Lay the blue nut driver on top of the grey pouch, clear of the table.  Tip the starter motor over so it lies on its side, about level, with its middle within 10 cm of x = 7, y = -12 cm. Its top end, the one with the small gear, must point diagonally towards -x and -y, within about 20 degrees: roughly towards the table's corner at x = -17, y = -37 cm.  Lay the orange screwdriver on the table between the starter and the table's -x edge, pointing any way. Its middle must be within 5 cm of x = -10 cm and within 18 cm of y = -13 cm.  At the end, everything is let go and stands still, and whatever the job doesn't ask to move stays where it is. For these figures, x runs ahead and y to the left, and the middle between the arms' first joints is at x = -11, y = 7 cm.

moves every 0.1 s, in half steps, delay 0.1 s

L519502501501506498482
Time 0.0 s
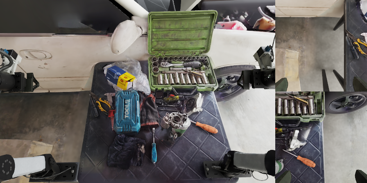C559 R613634341501590544600499499092 L394633340499588548600499504092

L538506502501514496482
L586512507503530488491
L625512510505544483500
L660510509510556476500
L676508507510560470500
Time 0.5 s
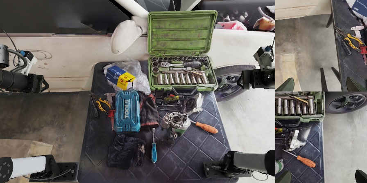C559 R613634341501590544600499499092 L407637342510589545599496486074

L682510502509562467500
L683510501505564465500
L683514501503564467500
L684520503499566470500
L686524499497566471500
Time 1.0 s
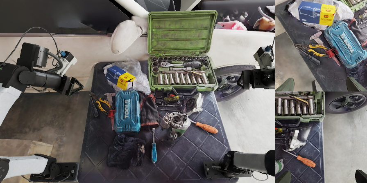C559 R613634341501590544600499499092 L443640345543581539582483445074

L683524496497568471500
L683516496499570470500
L684504499505572467500
L686496498509574463500
L683496494509574463500
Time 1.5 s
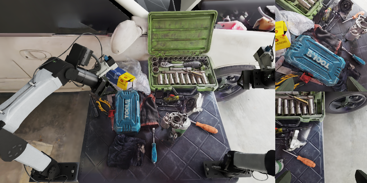C559 R613634341501590544600499499092 L476650347564575515552472420074

L671514483508572464500
L659528476509572463500
L636546462508566464500
L619560455507562466500
L603568449506558468500
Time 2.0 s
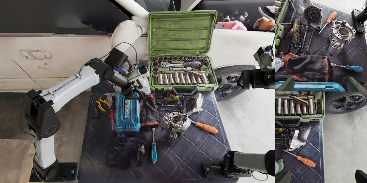C559 R613634341501590544600499499092 L508661346576564486509468406074

L596572448506556468500
L576550457505546472500
L558528468504536474500
L538492481505524476500
L527474492506514479500
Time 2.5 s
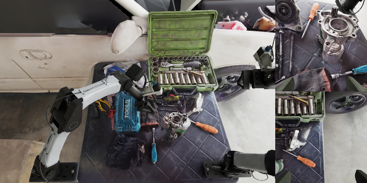C559 R613634341501590544600499499092 L523682337574556463477469408074

L521468496505510483500
L517470494502508486500
L516472493501508487500
L516472493501508487500
L513480494500506489500
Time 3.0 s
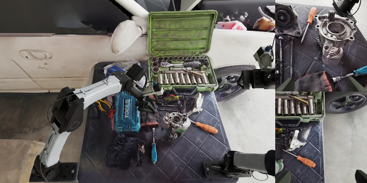C559 R613634341501590544600499499092 L525680337576553462473472408074

L509492495498504495500
L503500497
hold
hold
hold
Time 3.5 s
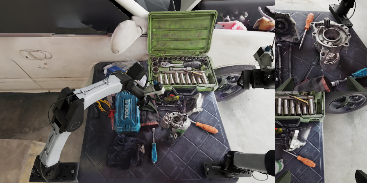C559 R613634341501590544600499499092 L526678336577550459469473409074

hold
L503512488502488501500
L506522474502478501500
L501548438494452509500
L503546417491430511500
L510538426485430516500
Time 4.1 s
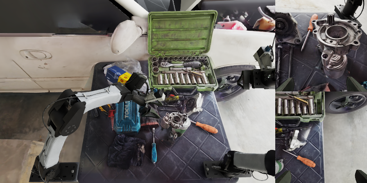C559 R613634341501590544600499499092 L530685334582547467473481406074

L518540455482436519500
L527544496485450516500
L535540514491464511500
L536544517494476509500
L539544516497482507500
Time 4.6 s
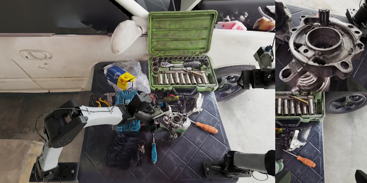C559 R613634341501590544600499499092 L537691320587548488499476403074

L526520517500486504500
L514500519502486501500
L505490519503488499500
L501494518502490501500
L502494516502490501500
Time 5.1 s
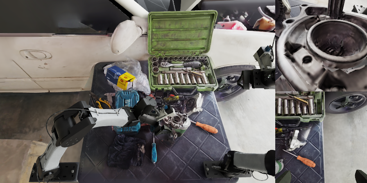C559 R613634341501590544600499499092 L542698320585551489504474404074

L502494516502490501500
L501496513502492501500
L501496509
L500494506
L500494504
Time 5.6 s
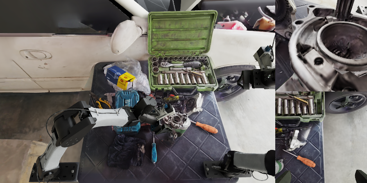C559 R613634341501590544600499499092 L542698322585552493508474404074

L501494503
L499494502
L500494500
L500496500
L500496500
L500496500
L500496500
L500496500
L500496500
hold
hold
L500496500
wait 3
L500496500501500498460
L501496498501500498460
L499498497500500500460
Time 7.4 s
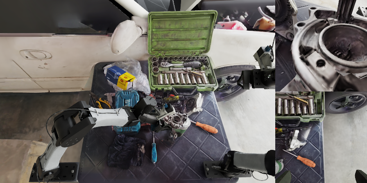C559 R613634341501590544600499499092 L542697322586551494508475404049

L499498497500500500460
L498498499500500500460
L498498499500500500460
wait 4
L502494494507498505490
L504490489514496512490
L511480483526494521490
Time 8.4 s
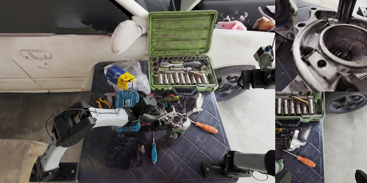C559 R613634341501590544600499499092 L542697322586551494508475403045

L518472477538494528490
L523466475547496528490
L525462471552498527490
L526456472552498527490
L527446470550498527490
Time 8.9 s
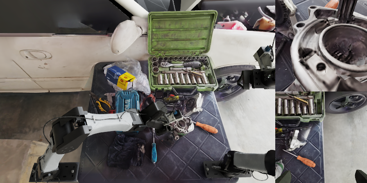C559 R613634341501590544600499499092 L544695318572569512517499402045

L529436471550498525490
L536424476549498522490
L544412481550498516490
L552400484551496512490
L553392487553496508490
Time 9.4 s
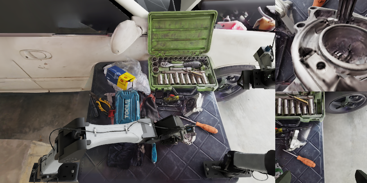C559 R613634341501590544600499499092 L544691310550581531511530405045

L555384488554496505490
L556382488557494504490
L555376492558492500490
L549378501560492496490
L540380508559492492490
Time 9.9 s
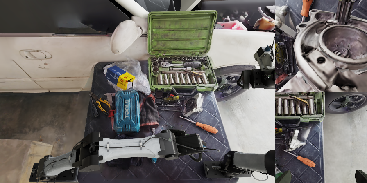C559 R613634341501590544600499499092 L548689303531581549493554416045

L521384523562490491490
L500386539565490489490
L478392556568488493490
L455396568570486498490
L440402579567484505490
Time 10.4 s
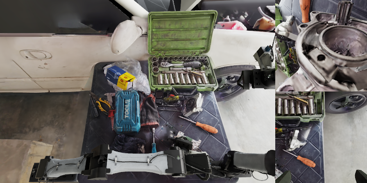C559 R613634341501590544600499499092 L552690299529571565480571432045

L432408589570480513490
L442422584568478512490
L458434572562480506490
L472446560548480493490
L475464550539482494490
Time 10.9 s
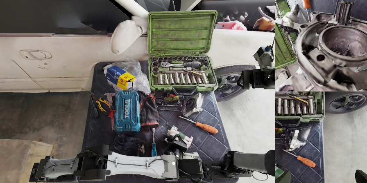C559 R613634341501590544600499499092 L545692303524554580468583454045

L475482546532482496490
L476498544527484498490
L475498542523484501490
L475510540519486501490
L475520540516486502490
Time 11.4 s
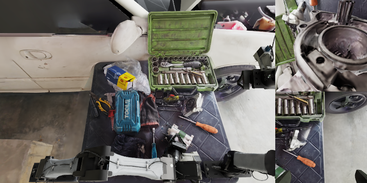C559 R613634341501590544600499499092 L545693305525546585473588461045

L475528540516486504490
L474532537512488507490
L474538537512488507490
L474544537510488508490
L474548537509488510490
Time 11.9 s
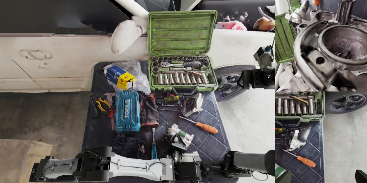C559 R613634341501590544600499499092 L545693305525542587475590463045

L474554537507488509490
L474558537507488509490
L474558537507488509490
L475558535506490511490
L475556535506490511490
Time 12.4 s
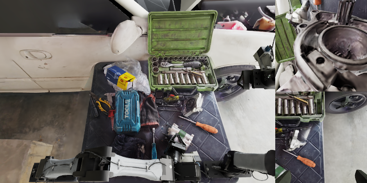C559 R613634341501590544600499499092 L545693305525541587476590464045

L473556534506490511490
L473556534506490511490
L473556534504490512490
L473556534504490512490
L473556534504490512490
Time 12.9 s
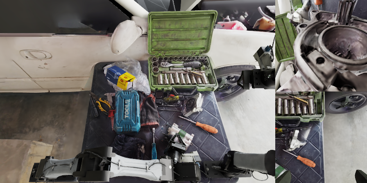C559 R613634341501590544600499499092 L545693305526540588477591465045

L474554533504490512490
L481544525503492510523
L487532516502494505523
L494520510501498503520
L504506489500502500500
R486506492500500500472 L500498468
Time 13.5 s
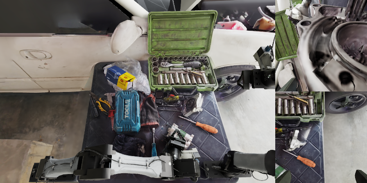C559 R613634341501590544600499499092 L545694308524540589479591465067

R471514482500500500472 L498490458
R435532459500500500486 L488468433
R405538440 L487442404500504494500
R388546425504506500500 L470420397491500479500
R385550421504512500500 L450400404481496467500
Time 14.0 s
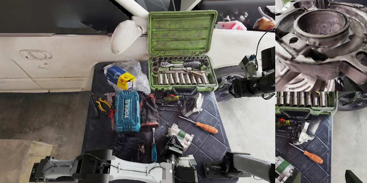C559 R602640336498591542600500505064 L540695302521543588469588464067

R388558420503518499500 L413404428459492453500
R392560426503524499500 L379426451440488446500
R394560431506530500500 L359448465428486447500
R394558436510532502500 L356460468423488450500
R391558439510534502500 L356472468420488453500
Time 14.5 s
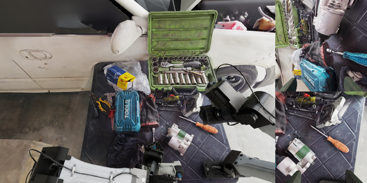C559 R570653315497592539599497514064 L518677289531559574495579439067

R388560440509532504500 L356476466419490454500
R384560440511530504500 L358478462417492456500
R383562438510526506500 L359478460416492457500
R386564441510522506500 L369482460421494461500
R384562445510520508500 L377486457425498466500
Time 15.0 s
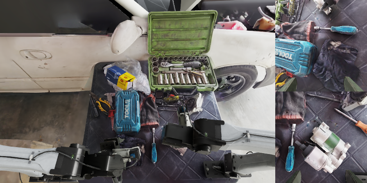C559 R547667300502592540599494509064 L489668287548575546520542411067

R390560451511516511500 L409498459441502476500
R398564454508514512500 L438506462454504486500
R424550469509510510500 L470516466469506496500
R442534479508508507500 L485522472481508505500
R464508494508506507500 L493520480489506506500
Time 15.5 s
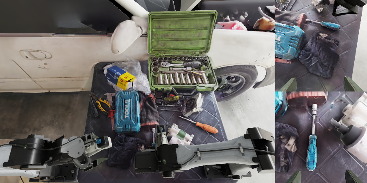C559 R526685287505591541600494503064 L471662283563574523529504404067

R474496500507504509500 L494520487493504508500
R481488505508502507500 L495518491495504507500
R483488504508500507500 L494518493497502507500
R485488505508500507500 L494516493497502507500
R485488505507500505500 L497510497
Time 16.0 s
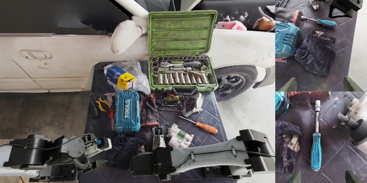C559 R524687286505591541600495500064 L470663282563575519528501404067

R488490504505500504500 L499508497
R490494503 L501504498
hold
hold
hold
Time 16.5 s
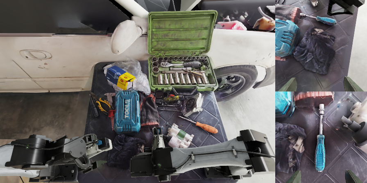C559 R522685287502590544600497500064 L470665281561577518527501404067

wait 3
R501518498491502501500
R501536496483504500500
R509568495471506497500
R520598493462506493500
R529610497468504487500
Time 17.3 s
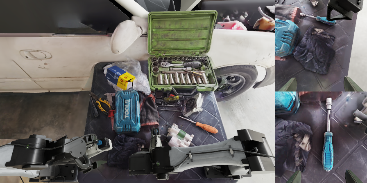C559 R518690287498593538600503498064 L470665281561577518527501404067

R533606494476500486500
R523584492484498487500
R517564496489498489500
R515540500492498493500
R521526502493498491500
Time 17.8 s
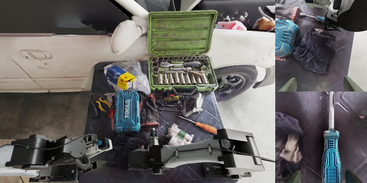C559 R518705286500596529600501496064 L470665281561577518527501404067

R525518502493498491500
R525518502495498491500
R523516501494500493500
R523516501494500493500
R519512501496500494500
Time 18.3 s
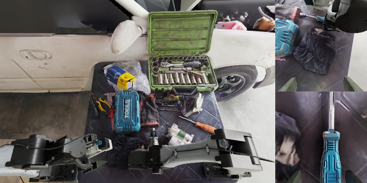C559 R519707286502596528600499497064 L470665281561577518527501404067

R511506500
R509506499
R509506499
R509502499497498497460
R509498499497498497460
R509498499499500497460
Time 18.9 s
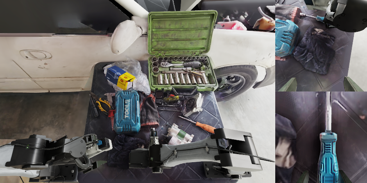C559 R519707287502596527600499497043 L470665281561577518527501404067

R506498500498500499474
R506498500498500499475
R507498499498500499475
R507498499
R506498500
R507498499
R507498499
R506498500
R504498500
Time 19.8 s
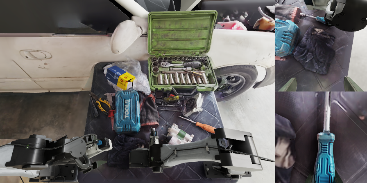C559 R520707287502596526600498498026 L470665281561577518527501404067

hold
hold
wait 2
R498484499503502499490
R498468499506502500490
R490424503514502503490
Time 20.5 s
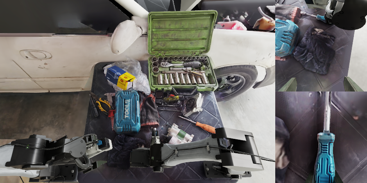C559 R522707287504597526600496498026 L470665281561577518527501404067

R474380505523500512490
R453352541537494519490
R444348574549486524490
R454394624553480519490
R465434656553476513490
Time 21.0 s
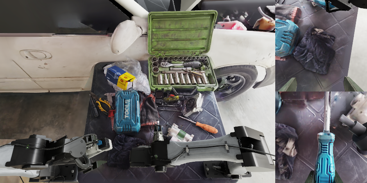C559 R524691289508594534600493497026 L470665281561577518527501404067

R477472670545478505490
R497498656537478493490
R500506612526480489490
R499506577520484489490
R494502541515486491490
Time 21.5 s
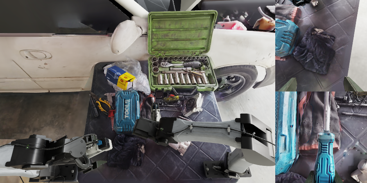C559 R520688318496585552600502505026 L470665281561577518527501404067

R495502524512490492490
R494500515512494492490
R492498514510498496490
R491496516510500496490
R491496516510500497490
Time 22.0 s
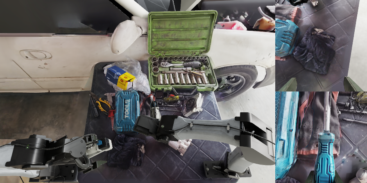C559 R521688320496585553600499509026 L470665281561577518527501404067

R490494513510500497490
R487490510508500501490
R488488508506500502490
R488488504
R488490502
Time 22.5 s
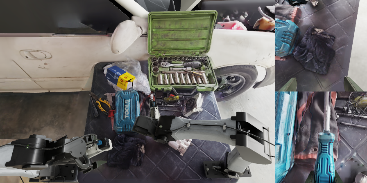C559 R521689322498583556600496509026 L470665281561577518527501404067

R494496500
hold
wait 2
R499508508494500500490
R499516519489500500490
R499534540477500499490
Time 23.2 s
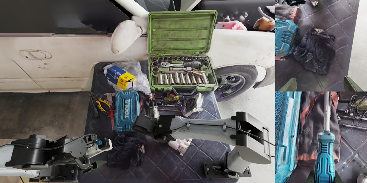C559 R520688323497582557600497509025 L470665281561577518527501404067

R502550559465500497490
R499552549464498498490
R498548527468494498490
R497542503478492500490
R494536493484492502490
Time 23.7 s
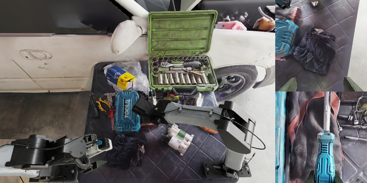C559 R520696335500590544600496506025 L470665281561577518527501404067

R499534491488496502490
R506536491489498500490
R511532489490500498490
R516528487491500496490
R516524487491500496490
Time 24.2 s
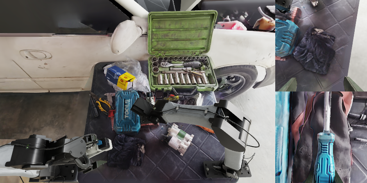C559 R518699335497591541600499509025 L470665281561577518527501404067

R516522487491500496490
R516522487491500496490
R516522487493500497490
R515522489493500497490
R512514492
R503506497
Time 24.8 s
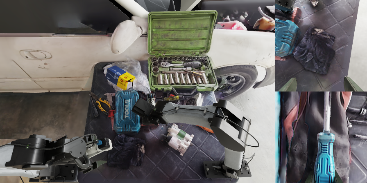C559 R519701334498592539600498509025 L470665281561577518527501404067

R503502499
hold
hold
R501500498500500500514
R501500498500500500511
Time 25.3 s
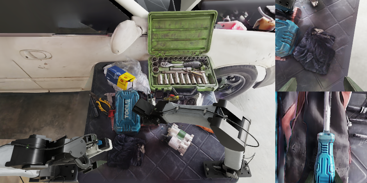C559 R520702334499593538600498509026 L470665281561577518527501404067

R501500498500500500509
hold
hold
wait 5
R500480500500500500509
R500462500500500500509
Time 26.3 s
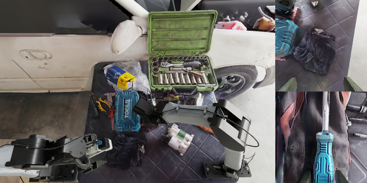C559 R520702334499593538600498509038 L470665281561577518527501404067

R509430499502494501532
R514396503504490506527
R556398499504470510513
R599418495506452513500
R645454479500438504500
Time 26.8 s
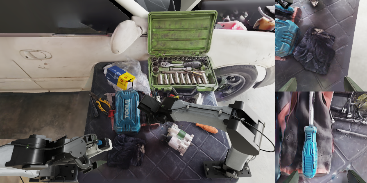C559 R529692332497593537599497515071 L470665281561577518527501404067

R655478468497426497500
R648484465497420497500
R642482464498414499500
R639482461498410499500
R638486458497406501500
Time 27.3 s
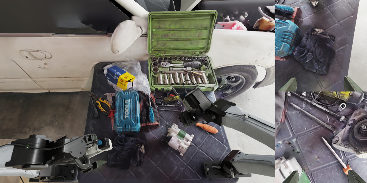C559 R566687327486594531588498547071 L470665281561577518527501404067

R624486460499404504500
R612486463504402506500
R574484476510412508500
R548480489513426510500
R516478504514444508500
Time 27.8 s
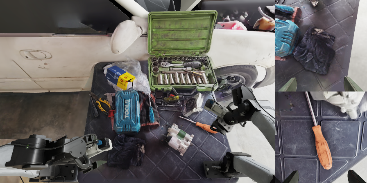C559 R595687319476596515564504577071 L470665281561577518527501404067

R498476514515464506500
R491478516513478505500
R492480514509488506500
R492480514509494506500
R492480514507496505500
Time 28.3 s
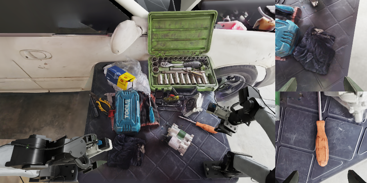C559 R596687318472595514549502587071 L470665281561577518527501404067

R494484510505498504500
R496490505
R497496501
hold
hold
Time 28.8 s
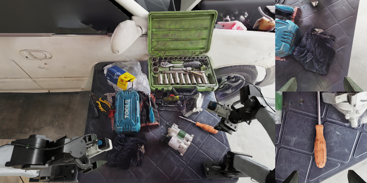C559 R596685320470594516547500588071 L470665281561577518527501404067

hold
R498516495
R496532490
R489564478497498501500
R485592468
R485600468493500501500
R485596472493500501500
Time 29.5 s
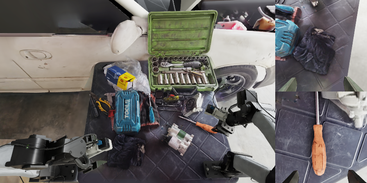C559 R595693320470594519547497588071 L470665281561577518527501404067

R486580481490500503500
R486566486488500502500
R488544487488500502500
R489528478490502503500
R492520477491502501500
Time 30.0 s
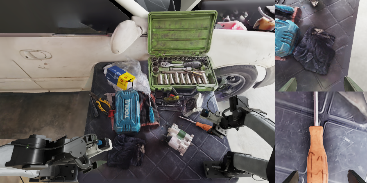C559 R594704321470594518546498589071 L470665281561577518527501404067

R491518479494502500500
R492516482
R493516480
R497512486
R499506491
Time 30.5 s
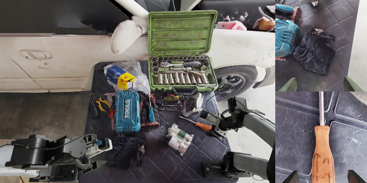C559 R593706319469594515547501589071 L470665281561577518527501404067

hold
hold
hold
hold
R502500501500498500460
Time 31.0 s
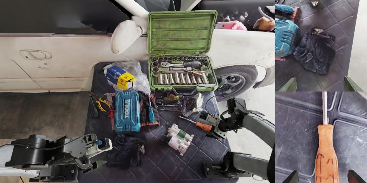C559 R593707318469594515547501588071 L470665281561577518527501404067

R502500501500498500460
R502500501500498500460
R500500500500500500468
R500500500500500500470
R500500500500500500471
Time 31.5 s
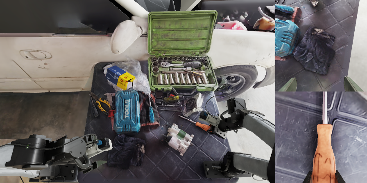C559 R593707318470594515547501588030 L470665281561577518527501404067

R500500500500500500471
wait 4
R500484500
R500468500
R500420506
R502376522509498499490
R481356510518490503490
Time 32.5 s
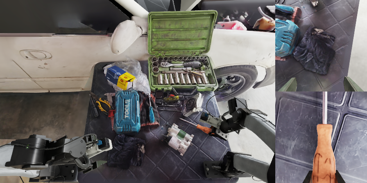C559 R593701314469595509547507588030 L470665281561577518527501404067

R459362479519482507490
R427408434516472513490
R407444415516466519490
R396470395510466523490
R395490376498470525490
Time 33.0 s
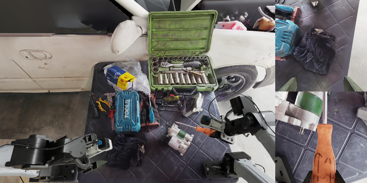C559 R582681303464592513527497596030 L470665281561577518527501404067

R398500368493476523490
R403502370488484519490
R424542394484500502490
R445582422487516484490
R479612468493528469490
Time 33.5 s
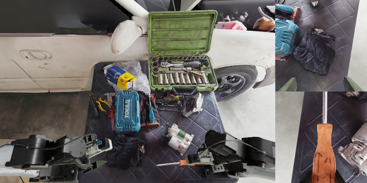C559 R559683274449586496487497599030 L470665281561577518527501404067

R502618501499532461490
R508590516502526473490
R506562511503516486490
R504540506502510494490
R500532504503506499490
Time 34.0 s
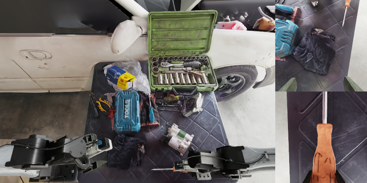C559 R558702272466594498497501600030 L470665281561577518527501404067

R500520504
R501510503
hold
hold
R499500504
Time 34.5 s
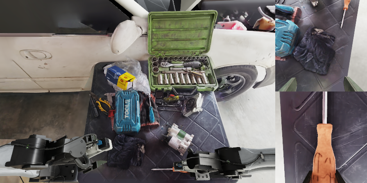C559 R558706272467594499498501600030 L470665281561577518527501404067

R499500504
hold
hold
hold
hold
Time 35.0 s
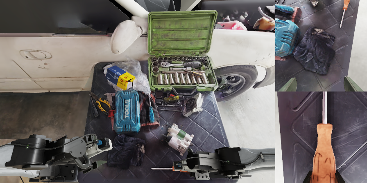C559 R558706272467594500499500600030 L470665281561577518527501404067

hold
R500500500500500500517
R500500500500500500517
R500500500500500500515
hold
hold
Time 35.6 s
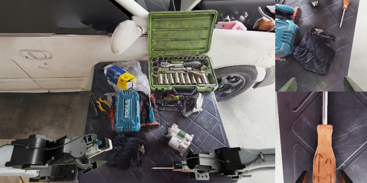C559 R558706272467594500499500600045 L470665281561577518527501404067

hold
R500486500
R500472500
R497436501
R482398501501500509500
R482374501500500522500
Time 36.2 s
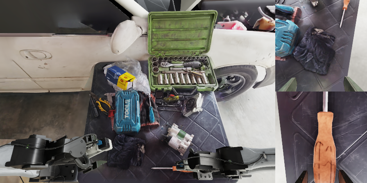C559 R561703272472596500499500600045 L470665281561577518527501404067

R493372501499500530500
R497396501500500528500
R496418500499500523500
R496452500498500514500
R496468500498500510500
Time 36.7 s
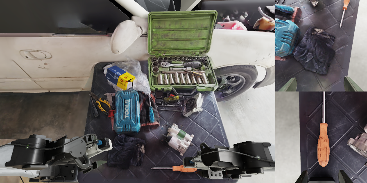C559 R562684272460592500499499600045 L470665281561577518527501404067

R496476500500500506500
R494478500500500506500
R493478501500500506500
R493478501500500506500
R494482500
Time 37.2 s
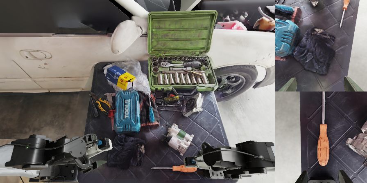C559 R562683272458591501500499600045 L470665281561577518527501404067

R498490499
hold
hold
hold
hold
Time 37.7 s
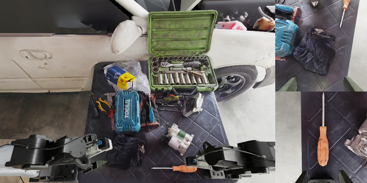C559 R562681272457590501500499600045 L470665281561577518527501404067

hold
hold
hold
hold
hold
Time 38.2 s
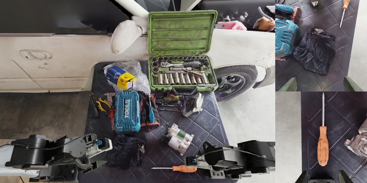C559 R562681272457590501500499600045 L470665281561577518527501404067

hold
hold
hold
hold
hold
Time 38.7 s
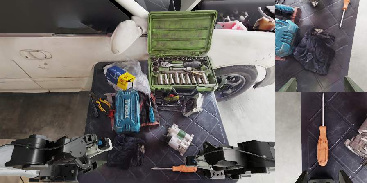C559 R562681272457590501500499600045 L470665281561577518527501404067

done
